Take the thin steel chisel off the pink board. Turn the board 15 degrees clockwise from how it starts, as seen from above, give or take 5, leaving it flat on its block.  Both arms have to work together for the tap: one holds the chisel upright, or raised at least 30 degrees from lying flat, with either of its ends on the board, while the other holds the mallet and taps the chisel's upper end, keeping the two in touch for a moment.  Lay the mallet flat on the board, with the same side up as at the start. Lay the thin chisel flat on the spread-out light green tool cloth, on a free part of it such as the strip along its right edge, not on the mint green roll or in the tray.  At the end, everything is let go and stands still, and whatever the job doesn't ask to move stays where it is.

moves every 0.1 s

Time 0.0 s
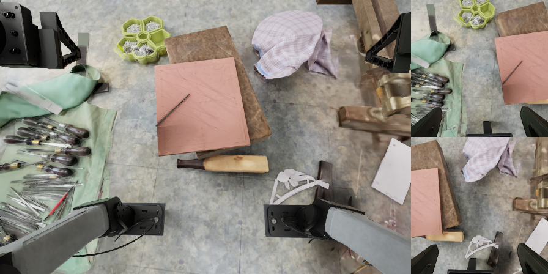C572 R576563306498587550600501503093 L436563308502588547600500496092

L502504500499501500500
L505509501499503501500
L511521502497506502490
L517529503496510502490
L518528501496511503495
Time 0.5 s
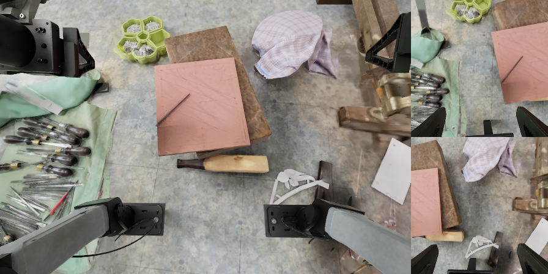C572 R576563306498587550600501503093 L439572310505591542599500490083

L518528500497512503490
L519529501497513504490
L519530500497513504500
L520530501497514504491
L520532501496514504491
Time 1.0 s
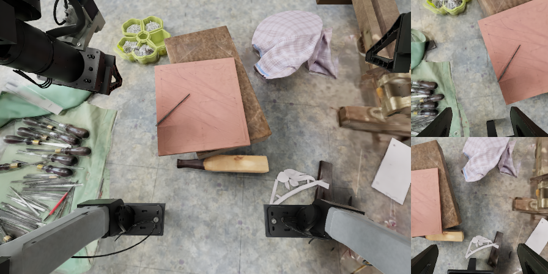C572 R576563306498587550600501503093 L448586311508593535597501474067

L519533502496514504500
L519536503495514504491
L519537502494514504491
L519536502494514504495
L520536502494514504490
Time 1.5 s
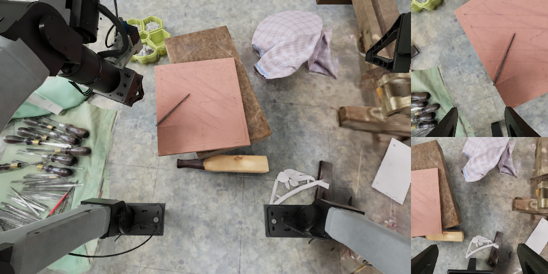C572 R576563306498587550600501503093 L455600313510596527592502460056

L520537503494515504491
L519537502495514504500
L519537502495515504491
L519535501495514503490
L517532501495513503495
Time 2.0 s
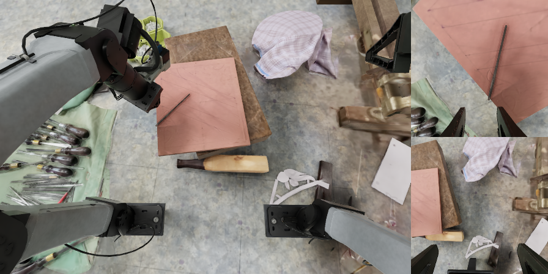C572 R576563306498587550600501503093 L464617315510598517583502444038

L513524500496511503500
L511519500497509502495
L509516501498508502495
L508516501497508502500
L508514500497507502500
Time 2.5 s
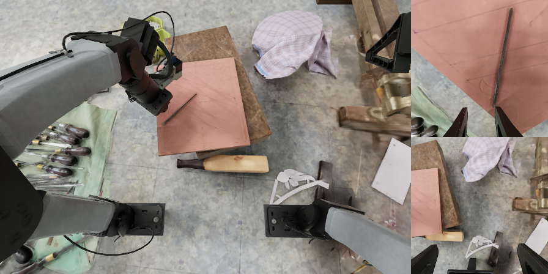C572 R576563306498587550600501503093 L468625315509599511577500437033

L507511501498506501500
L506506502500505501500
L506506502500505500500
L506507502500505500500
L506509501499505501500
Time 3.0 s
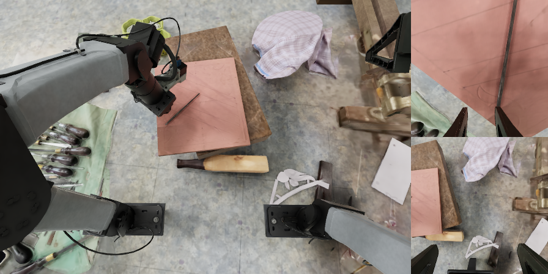C572 R576563306498587550600501503093 L469628315509599510575500434033

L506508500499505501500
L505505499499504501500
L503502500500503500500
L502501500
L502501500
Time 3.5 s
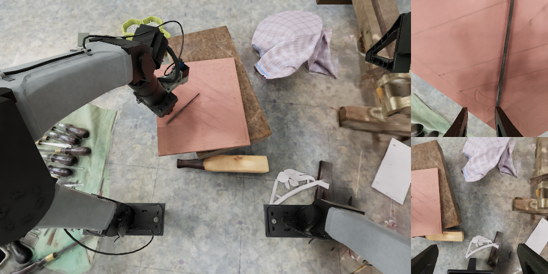C572 R576563306498587550600501503093 L470629315509599509574500433033

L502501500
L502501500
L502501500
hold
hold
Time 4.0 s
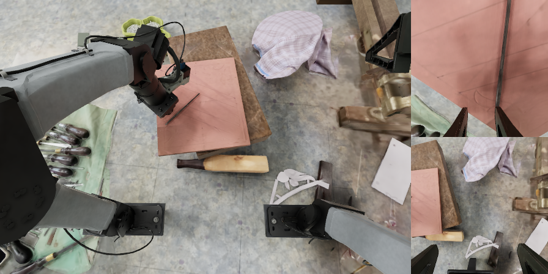C572 R576563306498587550600501503093 L471630315509599509573500431033

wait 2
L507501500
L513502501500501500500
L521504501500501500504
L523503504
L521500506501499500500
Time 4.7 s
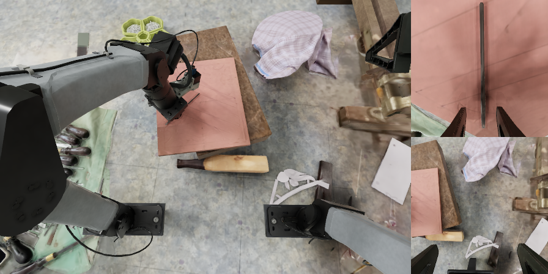C572 R576563306498587550600501503093 L477633313508599506569498428036

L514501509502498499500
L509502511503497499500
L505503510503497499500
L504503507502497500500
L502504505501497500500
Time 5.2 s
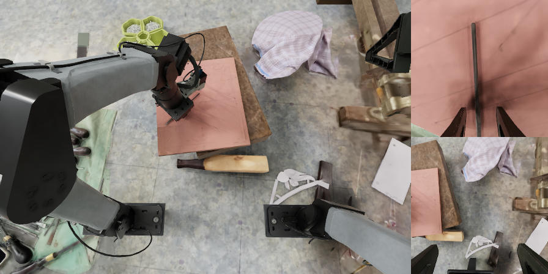C572 R576563306498587550600501503093 L480635315509599508569499427036

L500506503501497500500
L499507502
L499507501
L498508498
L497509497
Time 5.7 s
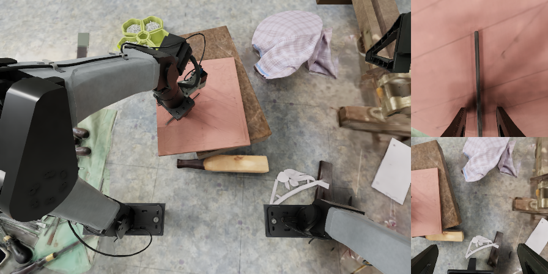C572 R576563306498587550600501503093 L481636317510599510569500428036

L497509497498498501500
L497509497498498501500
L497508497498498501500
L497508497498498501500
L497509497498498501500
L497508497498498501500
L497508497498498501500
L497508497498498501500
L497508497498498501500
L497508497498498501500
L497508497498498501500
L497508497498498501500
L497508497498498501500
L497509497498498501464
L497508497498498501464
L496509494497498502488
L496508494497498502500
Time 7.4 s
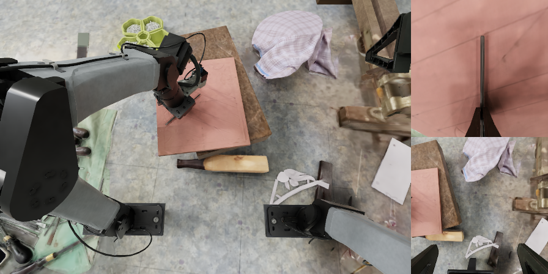C572 R576563306498587550600501503093 L482636318511599511569501428005

L496508494497498502500
L496508494497498502500
R497504500499500500500 L496501494497498502496
R495509499498500500500 L496494494497498502496
R490519498496499500489 L494481498497496501496
R484525497495499499489 L492469503498494499496
R480529496495500499486 L489467518500489495496
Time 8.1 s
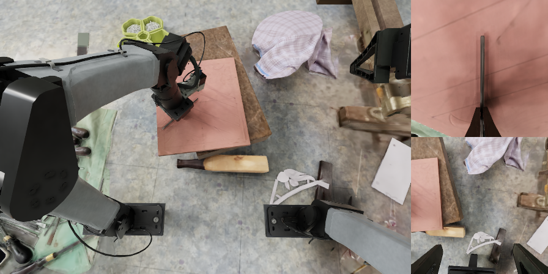C572 R572571305496590543600501506080 L480634314508600503570497429005

R480530495495501499491 L486466533504483491496
R481531495494502499487 L480472540503478489496
R481531496494502499490 L478481539501476488496
R481532496494502499486 L478488538499475487496
R481532496494502498491 L477491537498475486496
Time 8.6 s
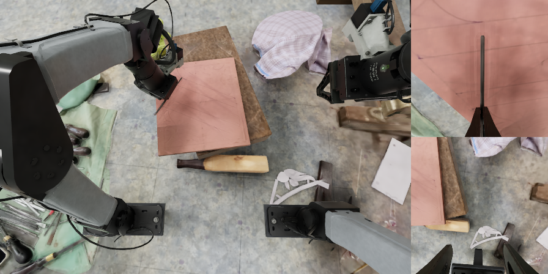C572 R563587303496595532600501509058 L470630327517598507586489450005

R481532496494502498487 L477489537498475486496
R480533497494502499491 L478488538499475485496
R480535497493502499487 L478487538499475485496
R480537497492502499490 L477488538498474486496
R480537497492502499486 L476488538498474486496
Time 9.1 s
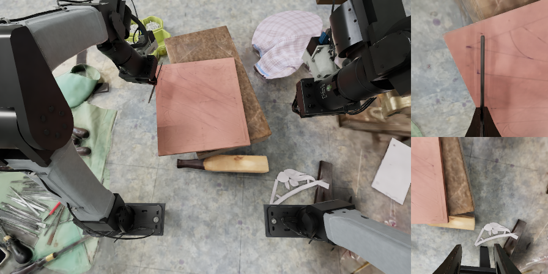C572 R555600301497597523599501511038 L460630338527596509594476477005

R480536497492502499491 L476488539499474486496
R480536497492501498487 L478491534499477487496
R479536497492501498491 L481495530499479488496
R479537496492501499484 L488504521500485491496
R479538495492501499488 L493511515501490493496
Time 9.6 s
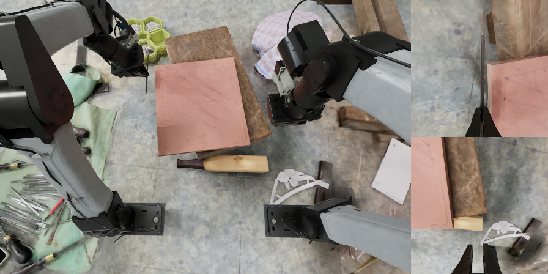C572 R545617299498599510599500513011 L451634349536592514593464504005

R479537495492501499495 L496514511501493495496
R482535495494501499493 L497512505500495496496
R485532496495502500493 L496509500499496497496
R489527496496502500500 L496504500499497497496
R490523497497501501500 L495501502500497497496
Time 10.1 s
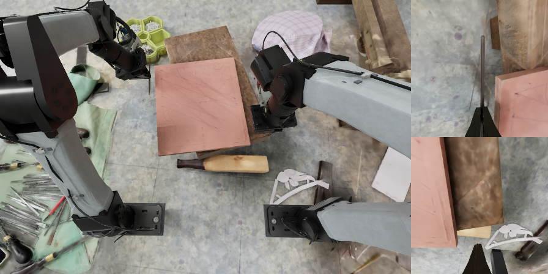C572 R540630298501600503599499513000 L451639350537592515592462506005

R493519497 L495500502500497497496
R495516497 L495498502500497498496
R496513497 L495497502500497498496
R496512498 L495497502500497498496
R496511498 L495497502501497498496
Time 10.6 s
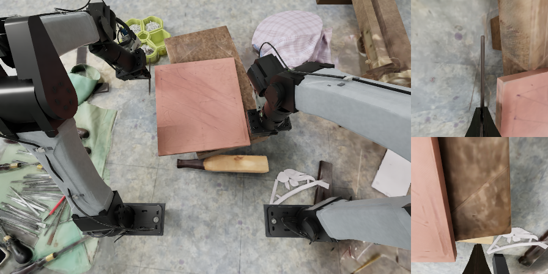C572 R539635298500600503599499513000 L451640350537592515592462506005

R496511498 L496497502501497498496
R496511498 L498497501
R496509498 L500497500
R496506498 L500497500
R496504498 L500497500
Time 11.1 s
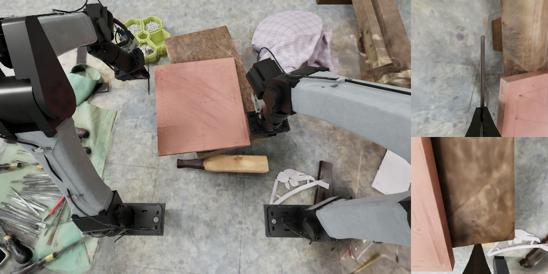C572 R540638298501600502599499513000 L450640350538591516591460509005

R496503499 L500497501
R496503499 L499497501
R496503498 L499497501
R497502498 L499497501
R498501499 L500497501
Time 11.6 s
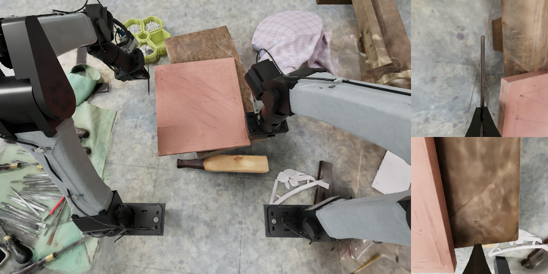C572 R539639298500600502599500513000 L450640350538591516591460509005

L500497501
L500497501
L500497501
L500497501
L500497501
L500497501
R497500500 L504497502
R493500500 L508497502
R487500499500501500500 L516497503500501500496
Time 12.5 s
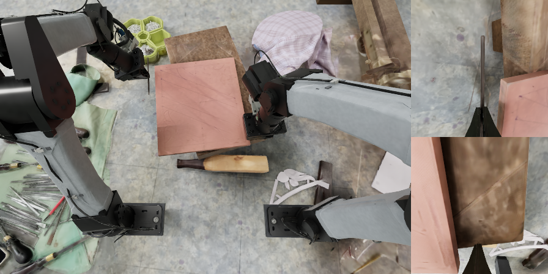C572 R537639297500600501599500513000 L450640351538591517591460509005

R482499499500502500500 L523498504
R480498496501507500500 L527498509500506500496
R479496494502512501500 L528498514501510501496
R485494498502511501500 L519499515501509501496
R486494497502512501500 L519508513500511500496
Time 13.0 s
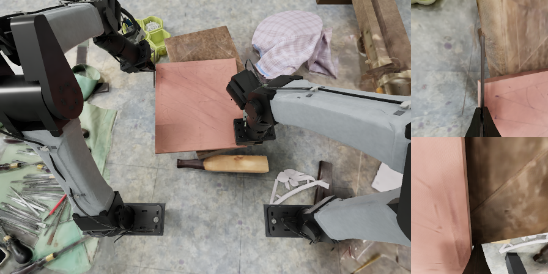C572 R531640293502600500600498506000 L456636355539591518592460503005

R486494496502512502500 L519514510497512500496
R485494494502511502500 L518515510497513500496
R489494496501509502500 L516514508498511500496
R491494497501508502500 L516515506499510500496
R492494497501508502500 L515515505498510500496
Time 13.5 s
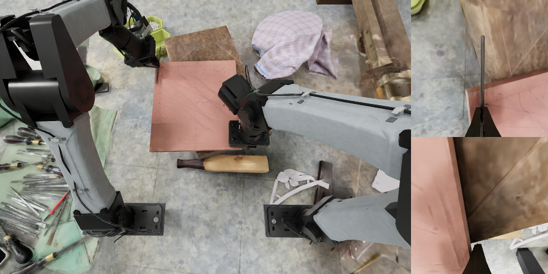C572 R528640291502600501600498496000 L459636358540591513592460495005

R491494495502508502500 L515515505498510500496
R490494494502508502500 L515515506498510500496
R492494496501507502500 L514515504498509500496
R496494498501505502500 L511515503498508500496
R499494498502504502500 L509515502498507499496
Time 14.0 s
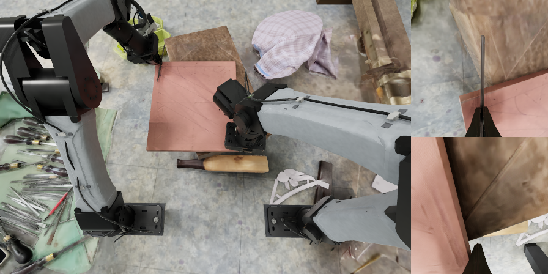C572 R526641289503600500599497489000 L461636360540591511591461489005

R499494498502503502500 L508515502498506499496
R498493500502502502500 L508515501498505500496
R498493502502501502500 L507515500497504500496
R498493503502501502500 L507515499497503500496
R498493503502500502500 L507515499497503500496
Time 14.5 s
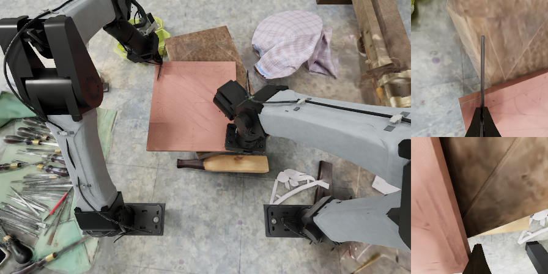C572 R526640288502600500599498486000 L461636361541591510591460487005

R498494502 L507515499497503500496
R499496502 L506515498497503500496
R500498501 L506514497497502500496
L505514496497502501496
L504514495497501501496
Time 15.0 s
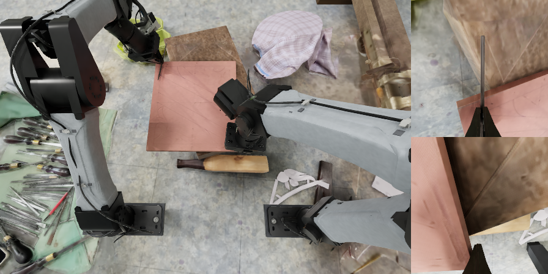C572 R526639288501600501599499486000 L462636362542590509590460485005

L503513495497501501496
L503513494497501501496
L503513494497501501496
L503513494497501501496
L503513494497501501496
L503513494497501501496
L503513494497501501496
L503513494497501501496
L502508494497501501496
L501502493497501501496
L497493491498499501496
L493483490500498500496
L483480485506493500496
L473478480511489499496
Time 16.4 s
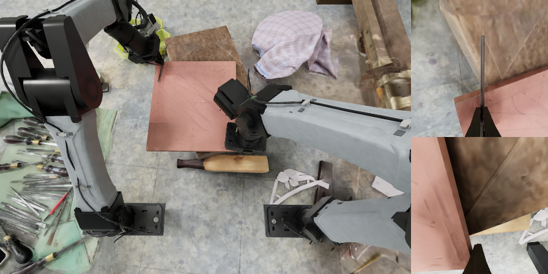C572 R526639288501600501599500486000 L462636359542590512590460483005

L467479477513485499496
L460481480513482499496
L466490485510484499496
L474500488508486499496
L483507492505489500496
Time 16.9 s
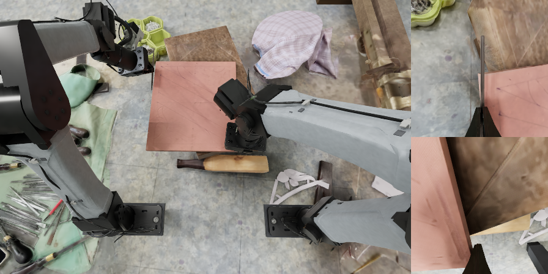C572 R526639288501600501599499487000 L454637354541585533591460489005

L488504494503491500496
L489501495502492500496
L490501495501493500496
L490501494501493500496
L490502494501493501496
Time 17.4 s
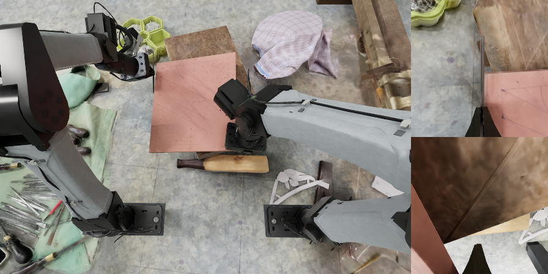C572 R526639288501600501599499487000 L454640354541583538591460491005

L490503494501493501496
L490503494500494501496
L491501496500494501496
L491497500502495500496
L491497499501495500496
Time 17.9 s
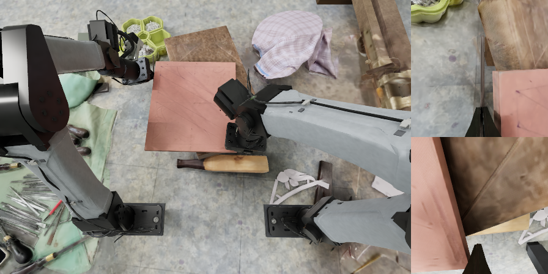C572 R526639288501600501599499487000 L453643353539583540591460493005

L492497498500495500496
L492496499500495500496
L492495499500495500496
L491495499501496500496
L491495499501496500496
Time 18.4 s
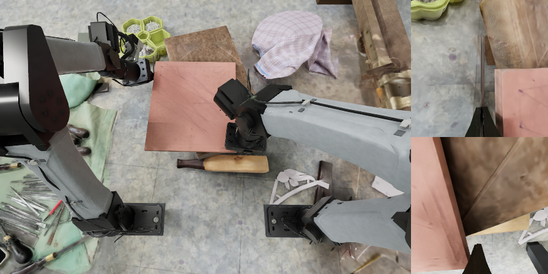C572 R526639288501600501599499487000 L453644352539583539591460494005

L493494500501496501496
L493492502501497501496
L494491503502498501496
L495490503
L498490503
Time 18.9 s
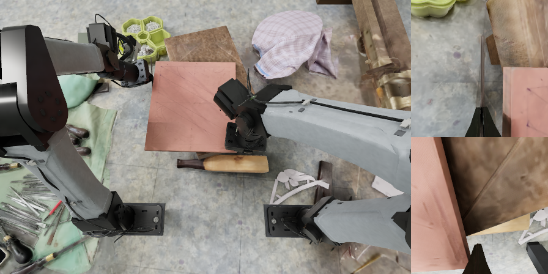C572 R526639288501600501599499487000 L452644352537584540592460497005

L499492502
L501496501
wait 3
L503500500
L506500500
L511500501
L516500502500502500496
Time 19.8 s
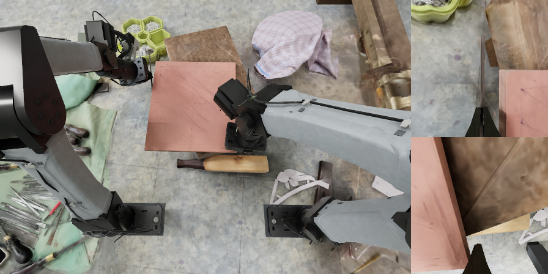C572 R526639288501600501599499487000 L451643353537583541592461497005

L520500504500504500496
L522500506500506499496
L519500507501505499496
L517500509501506499496
L520501509500507499496
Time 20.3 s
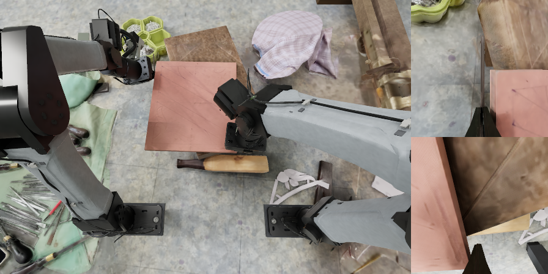C572 R526639288501600501599499487000 L455642353537583541592461495005

L522501510500508499496
L522504509500509499496
L520507507500509498496
L519508507499509498496
L517509505499508498496
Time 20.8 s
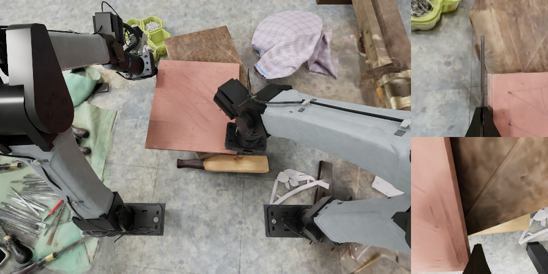C572 R526639288501600501599499487000 L457640356538584540592462491005

L516508504500507498496
L515508503499506497496
L515508503499506497496
L515508503499506497496
L515508502499506497496
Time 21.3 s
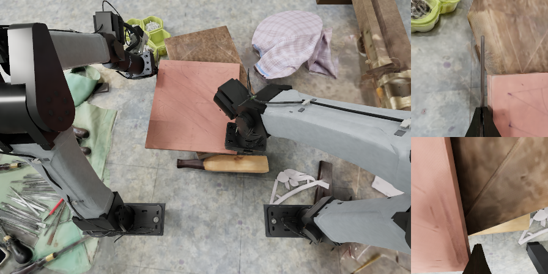C572 R526639288501600501599499487000 L457641356538584539592463489005

L515508502499505497496
L513507500499504498496
L511504500499503498496
L507501500
L503501500
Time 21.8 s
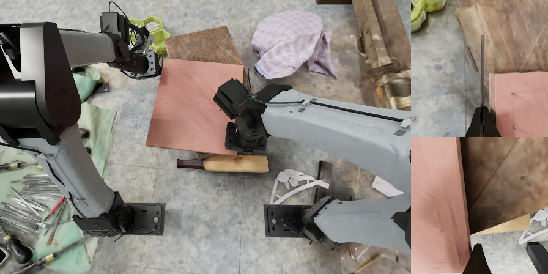C572 R526639288501600501599499487000 L461642357542583537591461486005

hold
hold
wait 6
R504499499 L495500500
R508499499 L492499501
R516493497500502500500 L484493503
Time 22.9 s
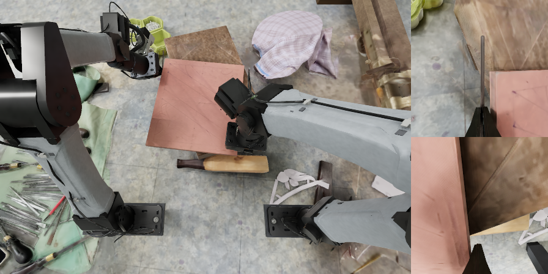C572 R526639289500600502599500486000 L461642356543583535590460486005

R524488494500503501500 L477487505
R527481491500509501514 L476470506
R527478486499513501506 L473455509504499501496
R520484486498519501507 L481445507509499502496
R516491486498523502500 L490437507515500502496
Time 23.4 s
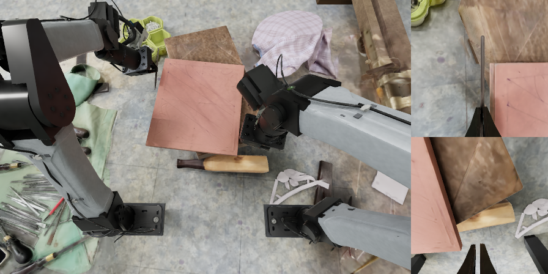C572 R534629289497600506596505472009 L457634356544584532590458485005

R511500487497519501500 L493446505514499502496
R511505485497521501510 L503460495517500502496
R512507484497523501510 L513476484518500503496
R514508483497527502514 L521484473519500503496
R513507485497529502509 L526484471520500503496
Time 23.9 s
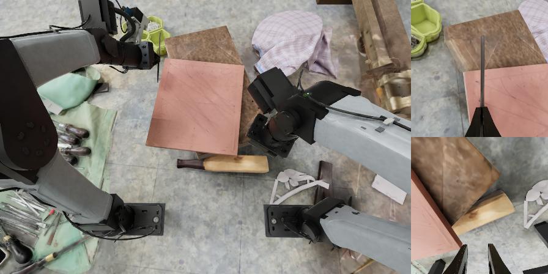C572 R537628286495600507585508447027 L464622353546573551589465470005

R512507486497530503514 L524484472521499503496
R511508487498531503510 L522487472520497503496
R512508487498531503514 L521489472520496503496
R512508487498531503509 L520490473520496503496
R512512487498530503514 L518490474520495503496
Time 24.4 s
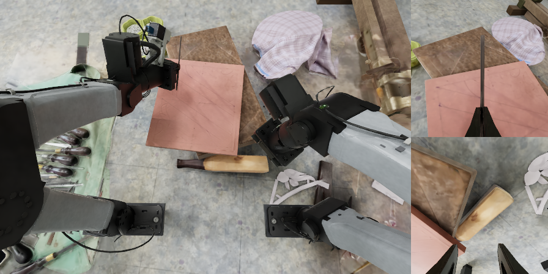C572 R540628284493599510560513421050 L481617343549553569586479454005

R512517487498529503510 L516491476520494503496
R513528485497527502513 L515491476520494503496
R514535485497525501509 L513492478520493503496
R512529484496518500500 L502494486514492502496
R512528484496515500508 L497498490511492503496
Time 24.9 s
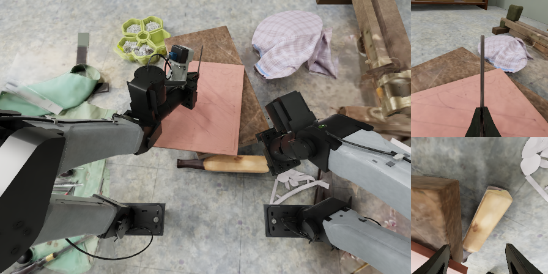C572 R543637282491599514535516408067 L494613333552533579584493447005

R511528487497514500508 L495502492510492503496
R512529485496513499500 L498506491509493503496
R511524485495510499500 L494510493505493504496
R510520485495508498500 L490512496503493504496
R509518487495507498500 L488512498503493503496
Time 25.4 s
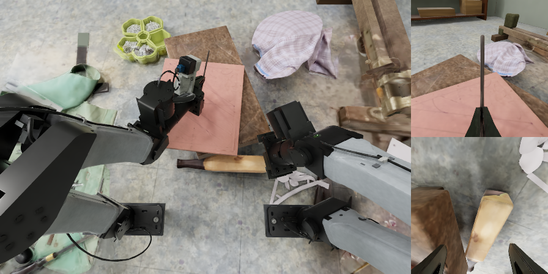C572 R545643281491598516524518404072 L498613330552525582585499447005

R509518486495506498500 L488513498503493502496
R509517486495505498500 L488514497502494502496
R509514486496504498500 L488513498501494502496
R508511487496503498500 L487512499500494502496
R507510488496503498500 L487510499500494502496
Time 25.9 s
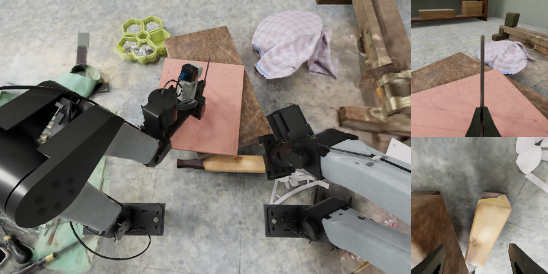C572 R545645281491598516520517404072 L498618330551524583585500447005

R507509489496502498500 L487507500500494502496
R507509489496502498500 L487505500500494502496
R507509489496502498500 L487503500501494501496
R505507491497501498500 L487501500501494501496
R503504494 L487502499501494502496
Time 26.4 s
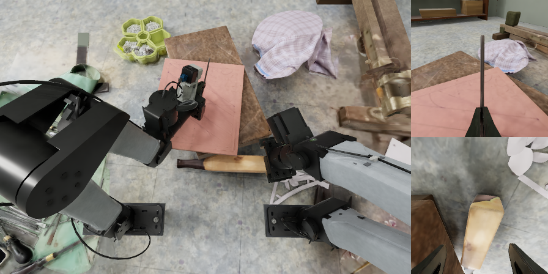C572 R547647278493599513519514403073 L498619330551524583585501448005

R502502497 L487501499501494502496
R501501499 L487501499501495502496
L490500500501495501496
L492500500500496501496
L494500501
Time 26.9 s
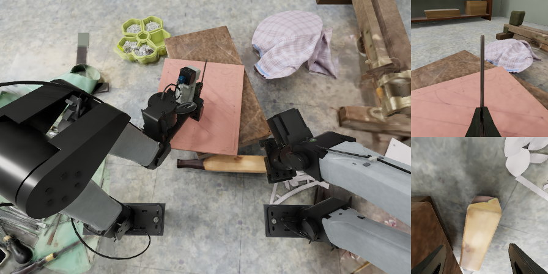C572 R547647278493599512519513403073 L496620330547524585587502451005

L495500500
L497500500
hold
hold
hold
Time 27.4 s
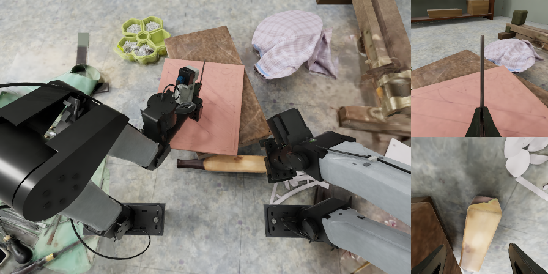C572 R547647278494599512519513403073 L495620329546524585588502452005

R500507500
R499514500
R500527498
R500536496
R500535493
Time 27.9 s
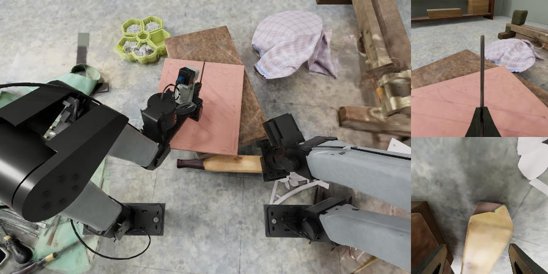C572 R546657280493599515518516403073 L495620329546524585588502452005

R501529492497500499500
R500523494
R500518495495499499495
R501515493492499498495
R499509498492499499490
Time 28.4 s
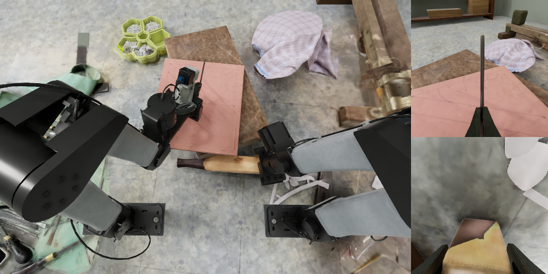C572 R548666276496600508518508402066 L495620329546524585588502452005

R496503503493499500492
R494499506496499502460
R494499505498499502460
R494499504499498503460
R494499504499498503460
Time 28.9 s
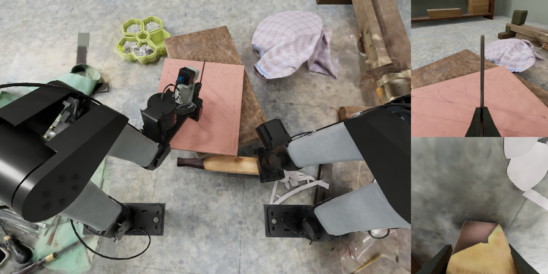C572 R548667277497600504518504402060 L495620329546524585588502452005

R494499504499499503460
R498499503499496502490
R501498501499493502490
R508498500499487501490
R514498499498481501490
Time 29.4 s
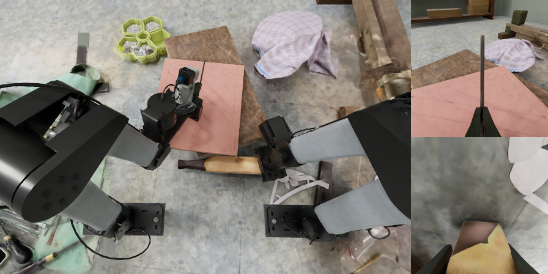C572 R549667277496600501523502403060 L495620329546524585588502452005

R520497503498476500490
R523497507499473500490
R528498515500471500490
R533499520501470500490
R527499520502473499490
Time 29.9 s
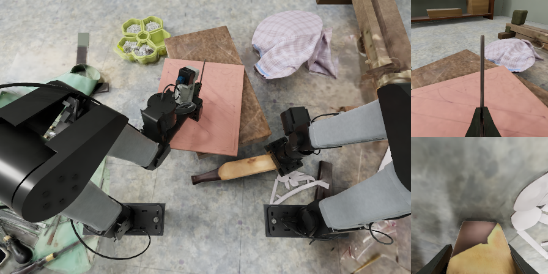C572 R560667282494600497546500411060 L495620329546524585588502452005

R528499522502477499490
R530500524501481499490
R529500523501485499490
R526499524502486498490
R526499522502488498490
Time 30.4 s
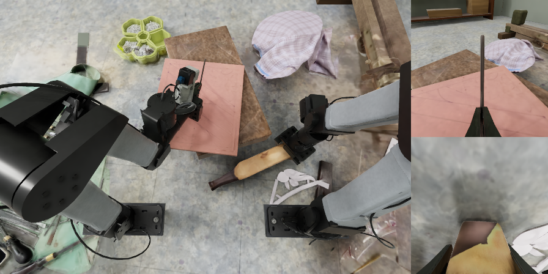C572 R570667291494600496561501421059 L495620329546524585588502452005

R522499518501490498490
R519499514501492497490
R512499508501494497490
R508499504501496497490
R506499502500498497514
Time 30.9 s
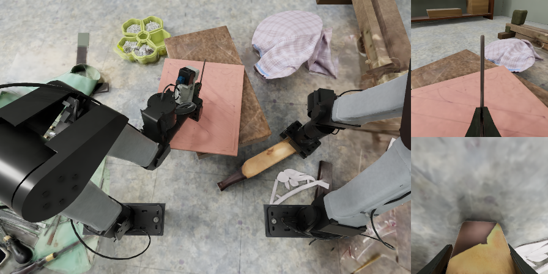C572 R574667295493600497566502425059 L495620329546524585588502452005

R506499502500498497508
R506499502500498497507
R505499501
R504500500
R502500500
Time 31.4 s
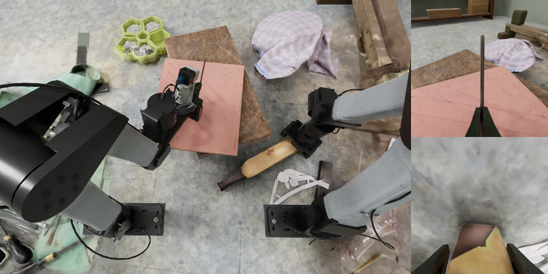C572 R575667295496600497567501426067 L495620329546524585588502452005

hold
R498492498502500499500
R496484496504500499500
R491472491507501498500
R486463485509501497500
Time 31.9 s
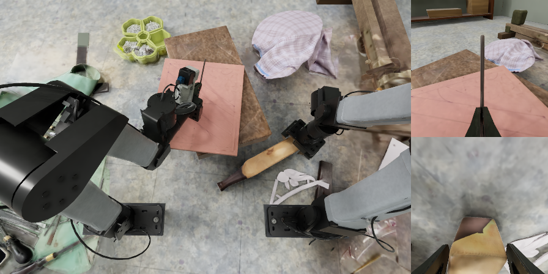C572 R575661294498600501568503427067 L495620329546524585588502452005

R486470485507501497500
R483476482507502495500
R479479475507503493500
R483486478505503495500
R483489479506505494508
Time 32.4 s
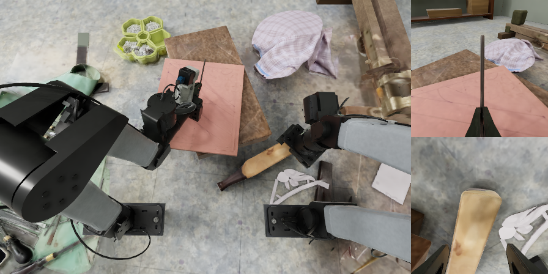C572 R567651288504599512570505429069 L495620329546524585588502452005

R478493473504505492508
R474491471505505492500 L500501500
R478495475505508492510 L500502500
R482500479505509493510 L500503500
R487503481503509494505 L500503500
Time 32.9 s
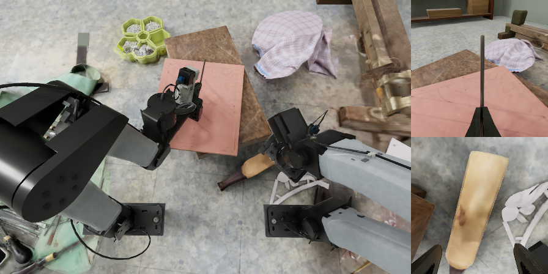C572 R556647280513598517572502431084 L495620329546524585588502452005

R491503483503509495500 L500504500
R494503486503508496500 L500504500
R496503488502507497500 L500505500
R498504488501506497500 L500505500
R498504488501505497500 L500505500
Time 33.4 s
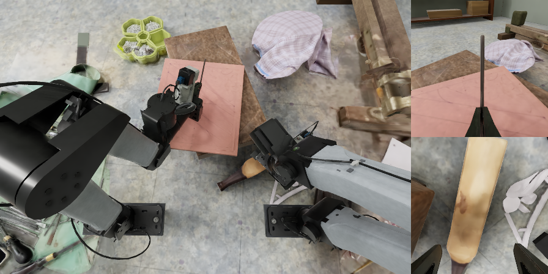C572 R552647277517597519570502428084 L495620329546524585588502452005

R498504488501504497500 L500505500
R498503489501504497500 L500505500
R499503491500503497500 L500505500
R501503493500503498500 L500505500
R501501496501503499500 L500504500
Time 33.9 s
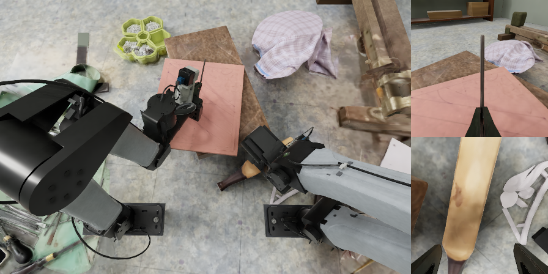C572 R550648274520596518568500427084 L495620330546523586588502452005

R501501498 L500504499
R501501498 L500504499
R501501498 L500504500
R501501498 L500504500
R501501498 L500504500
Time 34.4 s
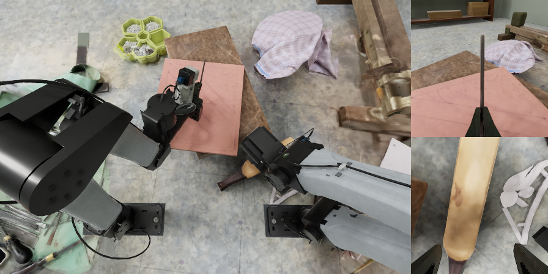C572 R550648274520596519567500426084 L495620330546523586588502452005

R502501498 L500504500
R502501498 L500504500
R502501497 L500504500
R501501498 L500504500
L500504500
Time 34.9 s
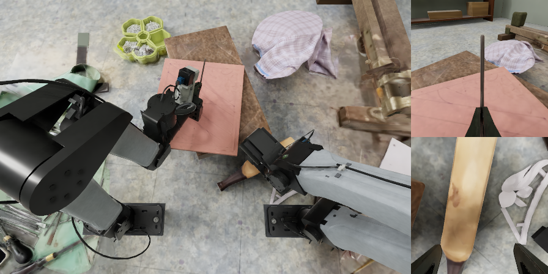C572 R550648273521596519567500426084 L495620330546523586588502452005

L500503499
L500504499
R499501504502503501500 L500501500
R498502509504506503500 L500500500500500500496
R496506516507512505500
R496509520509516506500
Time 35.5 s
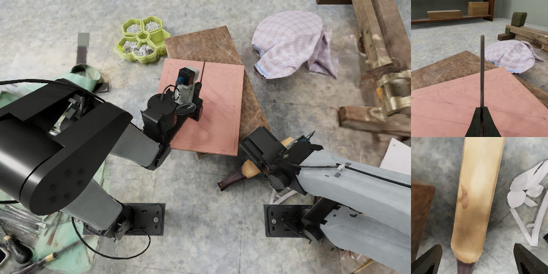C572 R548649277517596524562508422084 L495620330546523586588502452005

R500516516507516505495
R504521510505513503495
R506527504501508500500
R507530500499505499500
R507530498498503499500
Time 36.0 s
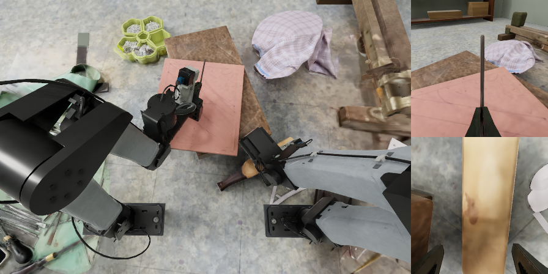C572 R547659281515594529552517416080 L495620330546523586588502452005

R507528497498502498500
R506524496495502497490
R506520496492501495490
R503512499491501495488
R500507503491501496492
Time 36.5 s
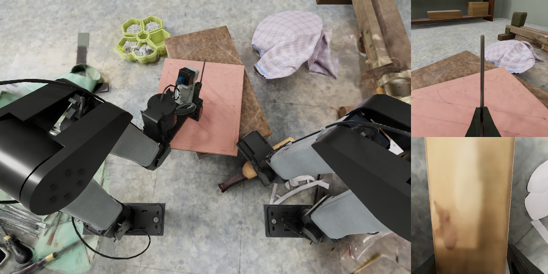C572 R549666279521595522552508415065 L495620330546523586588502452005

R498503504494501498460
R498503503496501500460
R499503501497500500460
R499503501497500500460
R499503501497500501460
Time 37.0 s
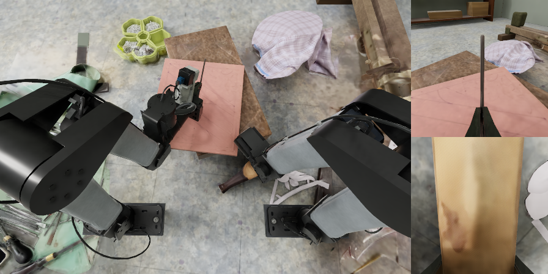C572 R549667280523595519552505414054 L495620330546523586588502452005

R499496501
R500488500
R499474501498500501490
R495461509501500502490
R493462517505499502490
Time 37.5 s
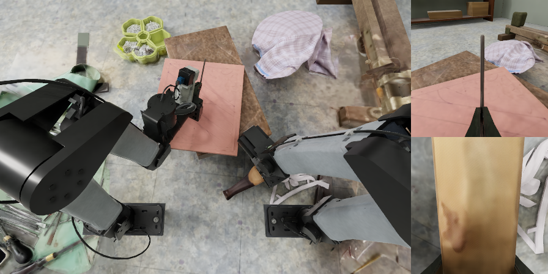C572 R553661274527596509551494414054 L495620330546523586588502452005

R492460523507499503490
R495456522506499502490
R498453520505499502490
R497451523507498503490
R497450524507497503490
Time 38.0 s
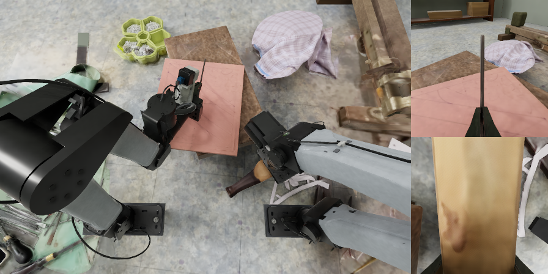C572 R554644276526596508550493414054 L495620330546523586588502452005

R498450524507496503490
R498450526507492503490
R499450527507489502490
R498457526507488502490
R499460526507485502490
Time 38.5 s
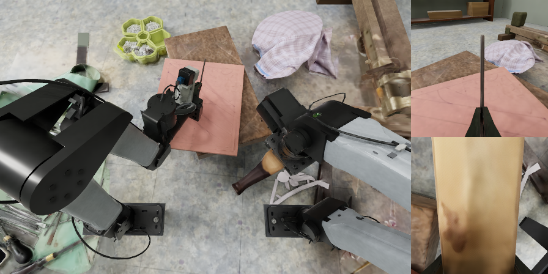C572 R555628280524596511557495418054 L495620330546523586588502452005

R500463524506484502490
R500465523506484501490
R499468522507485502490
R499471519507487502490
R499473518506489501490
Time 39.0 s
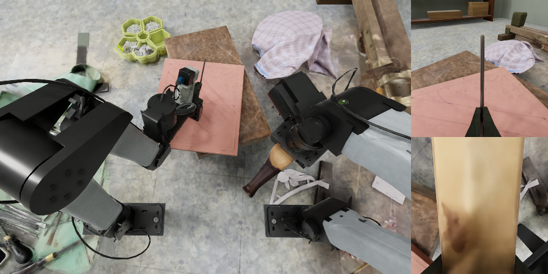C572 R556621284521597514570495428054 L495620330546523586588502452005

R499474517506491501490
R498475518507492502490
R499476517507493502490
R499477516507494502490
R498477516507494502490
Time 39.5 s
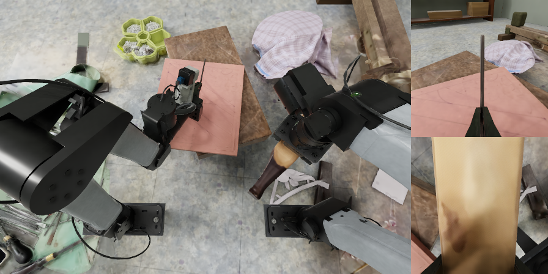C572 R556618285520597515575495434054 L495620330546523586588502452005

R498478516507495502490
R498480515508496502490
R498481514508498501490
R498482514508499501490
R498482514507499501490
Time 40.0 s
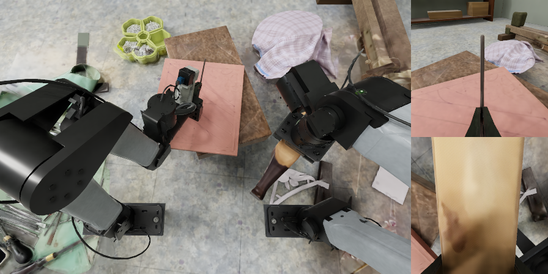C572 R556617286519597515577495436054 L495620330546523586588502452005

R498482514508499501490
R499486511507499501490
R501491506504500500490
R502496504
R501498503
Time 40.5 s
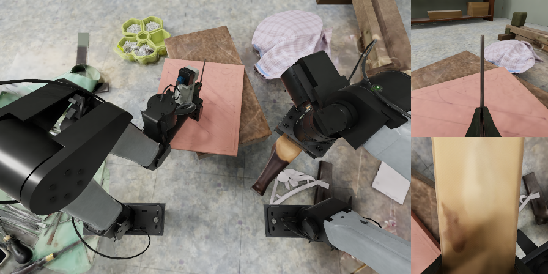C572 R555613288517596521578500437054 L495620330546523586588502452005

hold
hold
hold
R498498502500497500490
R496496504500494500490
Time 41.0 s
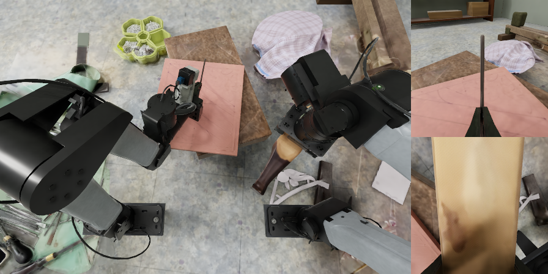C572 R555612289518596522578500438054 L495620330546523586588502452005

R491489508500487500490
R486485511499482500490
R482482515499477500490
R479482515499473500490
R476482514498471501490
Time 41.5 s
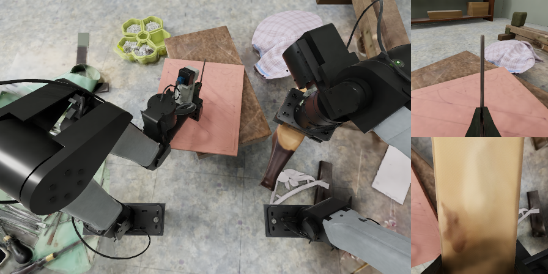C572 R551604295514595527590500456054 L495620330546523586588502452005

R475481513498470501490
R474481514498470501490
R474481514498469501490
R473481514498469502490
R472482514498469502490
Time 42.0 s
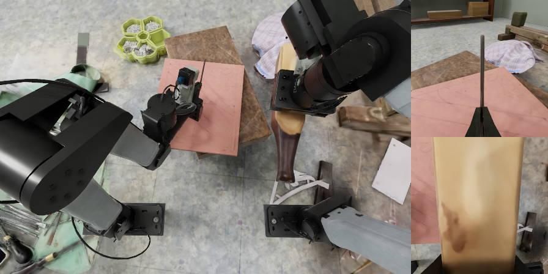C572 R544594303505595530599498489054 L495620330546523586588502452005

R471483514498468502490
R470484514498468502490
R469488514498468503490
R468491515498468503490
R466495515498468503490
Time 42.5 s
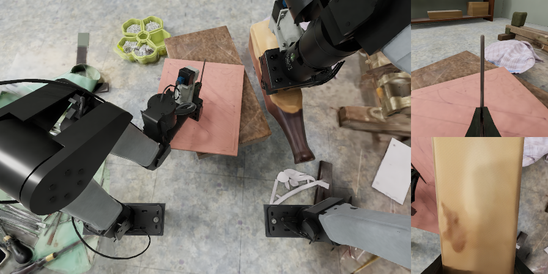C572 R536588311496595530597497524054 L495620330546523586588502452005

R465497515498468504490
R465497514498468504490
R464496514498468504490
R464495514498468505490
R463496514498467505490
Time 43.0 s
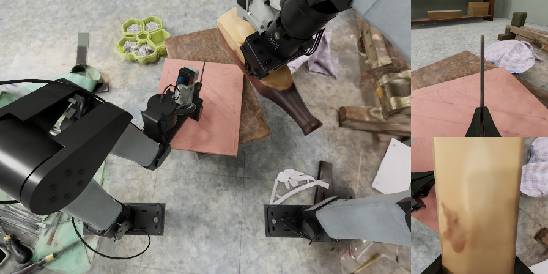C572 R527586319488596526583495556054 L495620330546523586588502452005

R464500511498469505490
R466503510498471506490
R472513503497478505490
R477519499496485505490
R480522496496489505490
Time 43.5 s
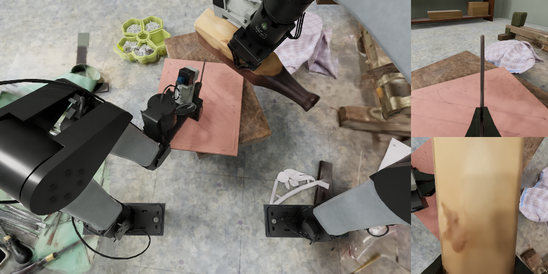C572 R521588325483596523567494574054 L495620330546523586588502452005

R482524494495492505490
R484526490493493504490
R485524490493495504490
R485522490494496505490
R486521490494496505490
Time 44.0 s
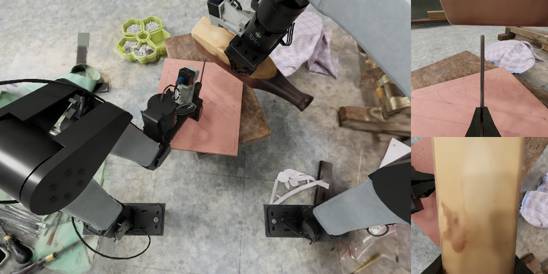C572 R520593326484596522564494576054 L495620330546523586588502452005

R486517489494496505490
R486513489494496505490
R486511490495497505490
R486508490495497505490
R486504490495497505490
R487504491495497506490
R487504491495497506490
R487504491495497506490
R487504491495497506490
R486504491495497506490
R486504491495497506490
R487504492495497506490
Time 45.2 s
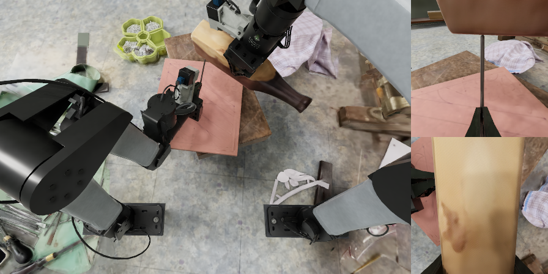C572 R519594325483596520563495577054 L495620330546523586588502452005

R488504492495497505490
R491504495497498503490
R496502498
hold
R502501501
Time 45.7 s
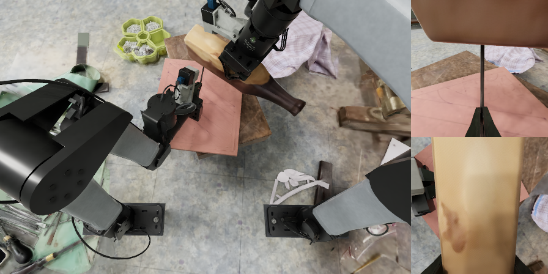C572 R516595323478596516562501579054 L495620330546523586588502452005

R502501501
R502501501
R502501501
R502501501
R502501501
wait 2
R502501500
R502503500
R502506500
R502506500
R502506499
R503505498
R503505498
R503505498
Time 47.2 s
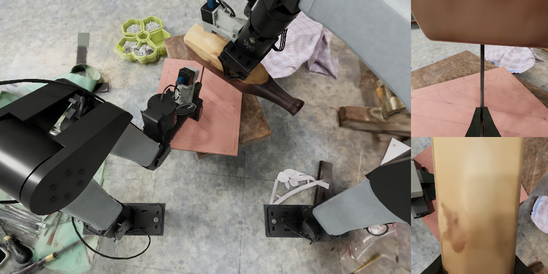C572 R516595323478596517562500579054 L495620330546523586588502452005

R503505498
R503505497
R503504497
R503504497
R502503497
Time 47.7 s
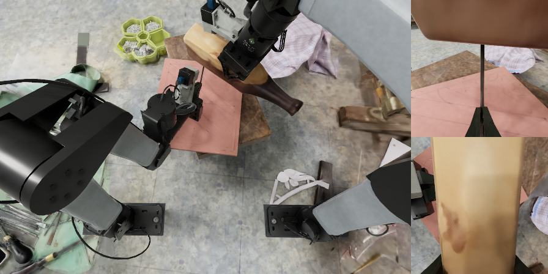C572 R516595324477596518562500579054 L495620330546523586588502452005

R502503497
R502503497
R502503498
R501502499
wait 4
R500491500501500501490
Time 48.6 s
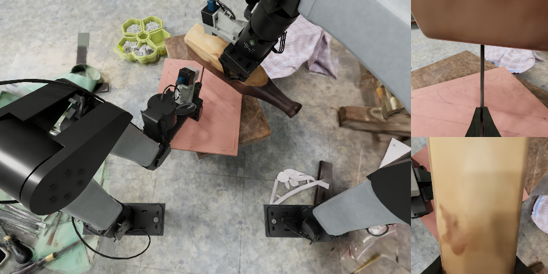C572 R516596323478596517562500579054 L495620330546523586588502452005

R499481501502500502490
R499466501503500504490 L499498499
R496451505507500507490 L498496499
R492454511509499508490 L499494499
R489458515511499509490 L494484496
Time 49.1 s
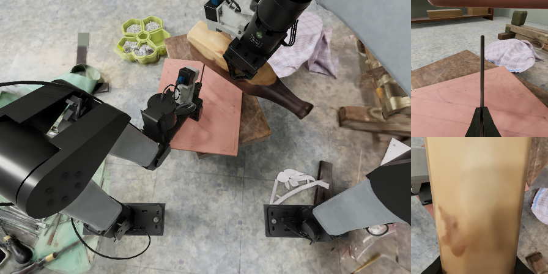C572 R518590320481597514562501578053 L495620329546524585588502452005

R490467512509499509490 L489473493500500500496
R491474510508499508490 L478471493497499500496
R491475510507499508490 L470470496497497499496
R490475510507499508490 L465470500498496498496
R490475510507499508490 L465474501497497498496
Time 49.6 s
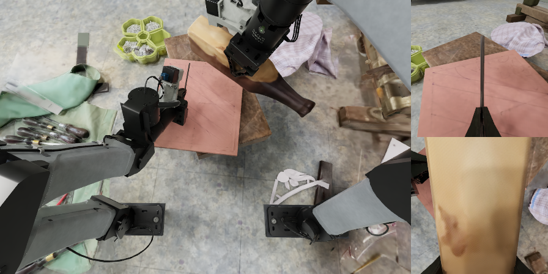C572 R518589321480597514562501578053 L482620324539543582590499457005

R490476510508499508490 L465478500496498499496
R488478509508499508490 L466479501496498500496
R488482508507499507490 L467475504498499500496
R489487506505500505490 L468471508500499500496
R488494504504501504490 L467471510500499501496
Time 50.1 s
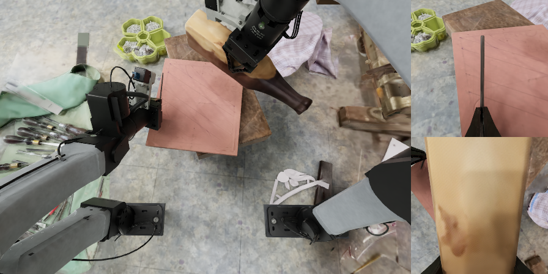C572 R517587322478596517562501578053 L464624318530563572594493466005

R486499505504502503490 L466471510499500502496
R484504504503503502490 L465471512500500502496
R483513500500503501490 L465470514501500503496
R483520499498504499490 L464471514501500504496
R484523500498505499490 L463473515501501505496
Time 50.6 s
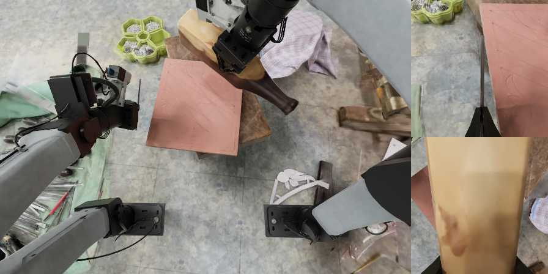C572 R512590323476595519564501577053 L448625314523577559596490475005

R484524500498505498490 L460477515500501505496
R485523500499506498490 L458480514498500506496
R485522500499506498490 L458481514498500506496
R486521501499506498490 L459485515499500507496
R486522500499505498490 L458491514499500507496
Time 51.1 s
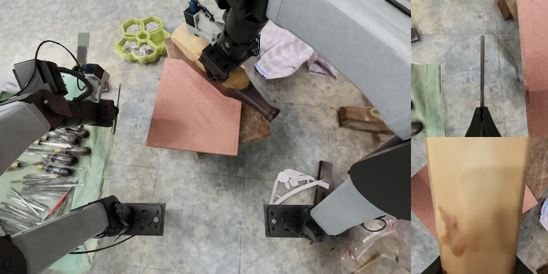C572 R506599324479596518567501574053 L433627312519588544598488481005

R486522501499505498490 L460501513498499508496
R485523500499505498490 L460508512497499509496
R485523500499506498490 L461512511496499509496
R486523500499506498490 L460514511496498509496
R487523499499506498490 L459514511496497509496
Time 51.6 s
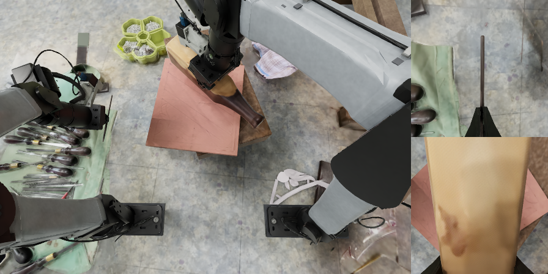C572 R501607324481597516571502571053 L421638309514595529598489486005

R487522500499505498490 L459515511496497509496
R490523500500505498490 L457515513496497510496
R491524500500504498490 L455516513495497510496
R493524499500504498490 L455516513495497510496
R495523498500503498490 L458518513497497510496
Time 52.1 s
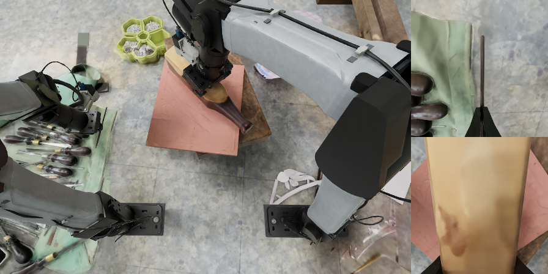C572 R497616324483597515573502568053 L410650307509599513599492492005

R497521498 L463518513498498509496
R498516498 L469511514501498508496
R499512499 L474508516503499507496
R498510499 L478506518505499506496
R498508499 L481507518506500506496
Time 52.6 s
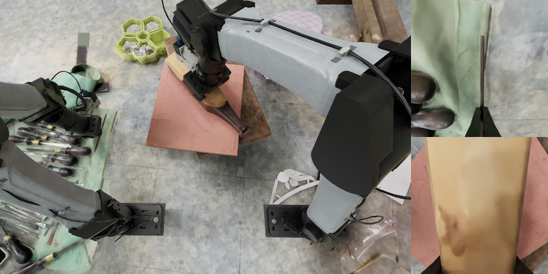C572 R497621324484598515574502567053 L406659306505600507600495494005

R498508498 L483505517506500505496
R499508498 L484503516506500505496
R498506499 L485501514505499504496
R498506499 L486501513505499504496
R498506499 L486501513505499504496
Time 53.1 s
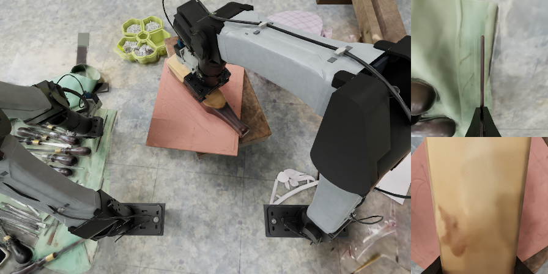C572 R497622324484598515574502567053 L405663307504600507600496493005

R498506499 L487502513505499503496
R499506498 L487503512505499503496
R499506498 L487501512505499503496
R498505499 L488497512505499503496
R498503499 L488496512505500503496
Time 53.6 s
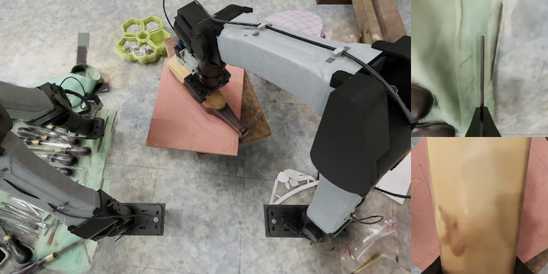C572 R497623324484598514574502567053 L404665307504600507600496494005

R498503499 L488495513505500503496
R498503499 L488495513505500503496
R498502499 L488495513505499503496
L489495512505499503496
L492495510504500502496
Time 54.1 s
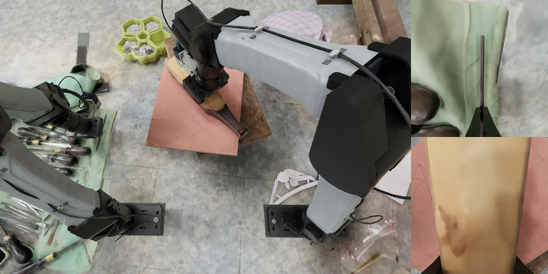C572 R496624324485598515574501567053 L402665308502599510600498494005

L495496507
L497497505
L499498503
L499499502
hold
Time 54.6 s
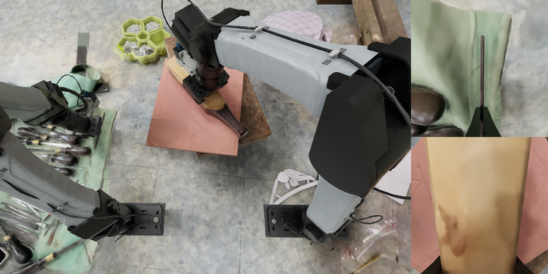C572 R496624324485598516575501567053 L401664309501599511600499494005

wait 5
R500505500 L501503501
R500509500 L501508501
R501514499 L502514499
R502518498 L504520496
R502515498 L505518494497500499496
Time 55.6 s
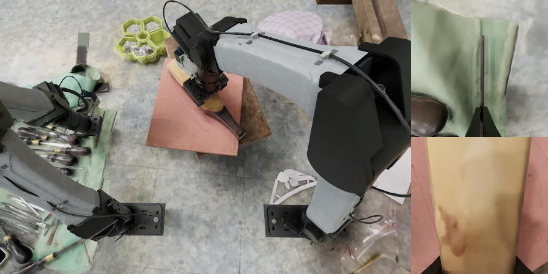C572 R496628324484597517575501567053 L400667311500599514600501494005

R502510498 L505514493497500499496
R501504499500500499518 L505509494497500499514
R500501500500500500518 L505508493497500499513
R500500500500500500516 L505507493497500499509
R502501498 L505507493
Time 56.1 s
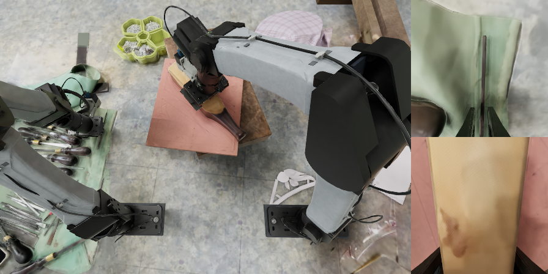C572 R496630324484597517575500567070 L400668311500599514600501494017

R502501498 L505507493497500499500
R502501498 L505507493
R504486496499500499506 L505490494
R506471493499500499506 L504473495
R506447493501500501512 L502448499
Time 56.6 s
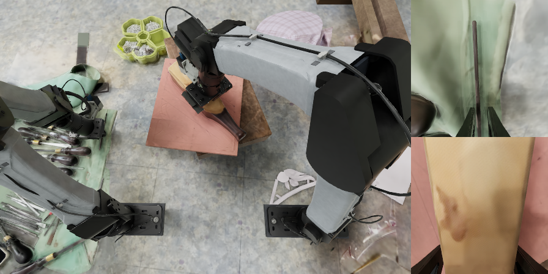C572 R499628321488599512575501567078 L403667307504600508600496494017

R503425497505500503509 L496427508504500503500
R502424499506500504510 L491426514506500505505
R502434500506500504506 L491435516507500505505
R501462500503500502500 L494459510505500503500
R501482501 L497477506503500503500
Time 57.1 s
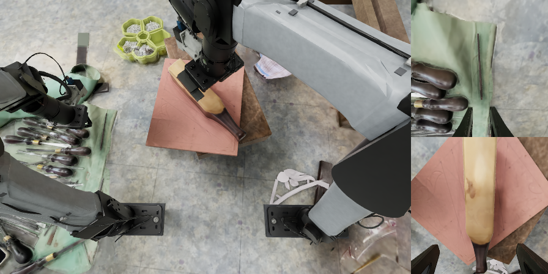C572 R500605319485598516575501567090 L401646309503599510600498494021

R501492501 L498487505502500502500
R501494501 L498488504
R500494501 L498488505503500502500
R500494501 L498488505503500502500
R500495502 L498489505503500502500
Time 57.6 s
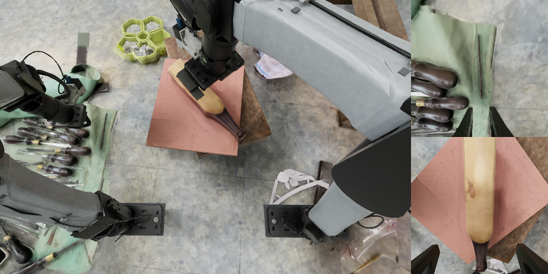C572 R500604319485598516575500567090 L401645309502599511600498494021

R501497501 L498492504
L499497502
hold
hold
hold
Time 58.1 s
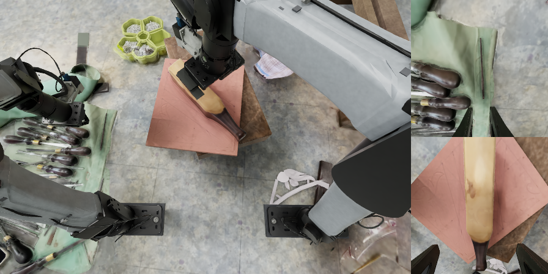C572 R500603320485598516575500567090 L401643310501599513600500494021

hold
hold
hold
hold
hold
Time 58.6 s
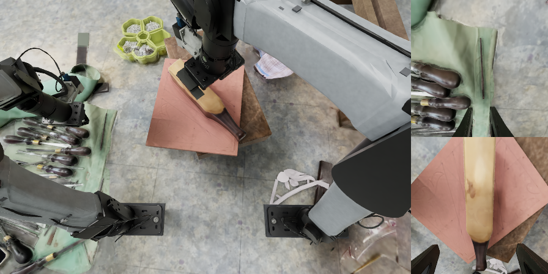C572 R500603320485598516575500567090 L401643310501599513600500494021

hold
hold
hold
hold
hold
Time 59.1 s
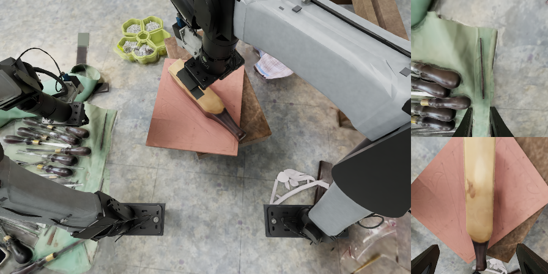C572 R500603320485598516575500567090 L401643310501599513600500494021

done
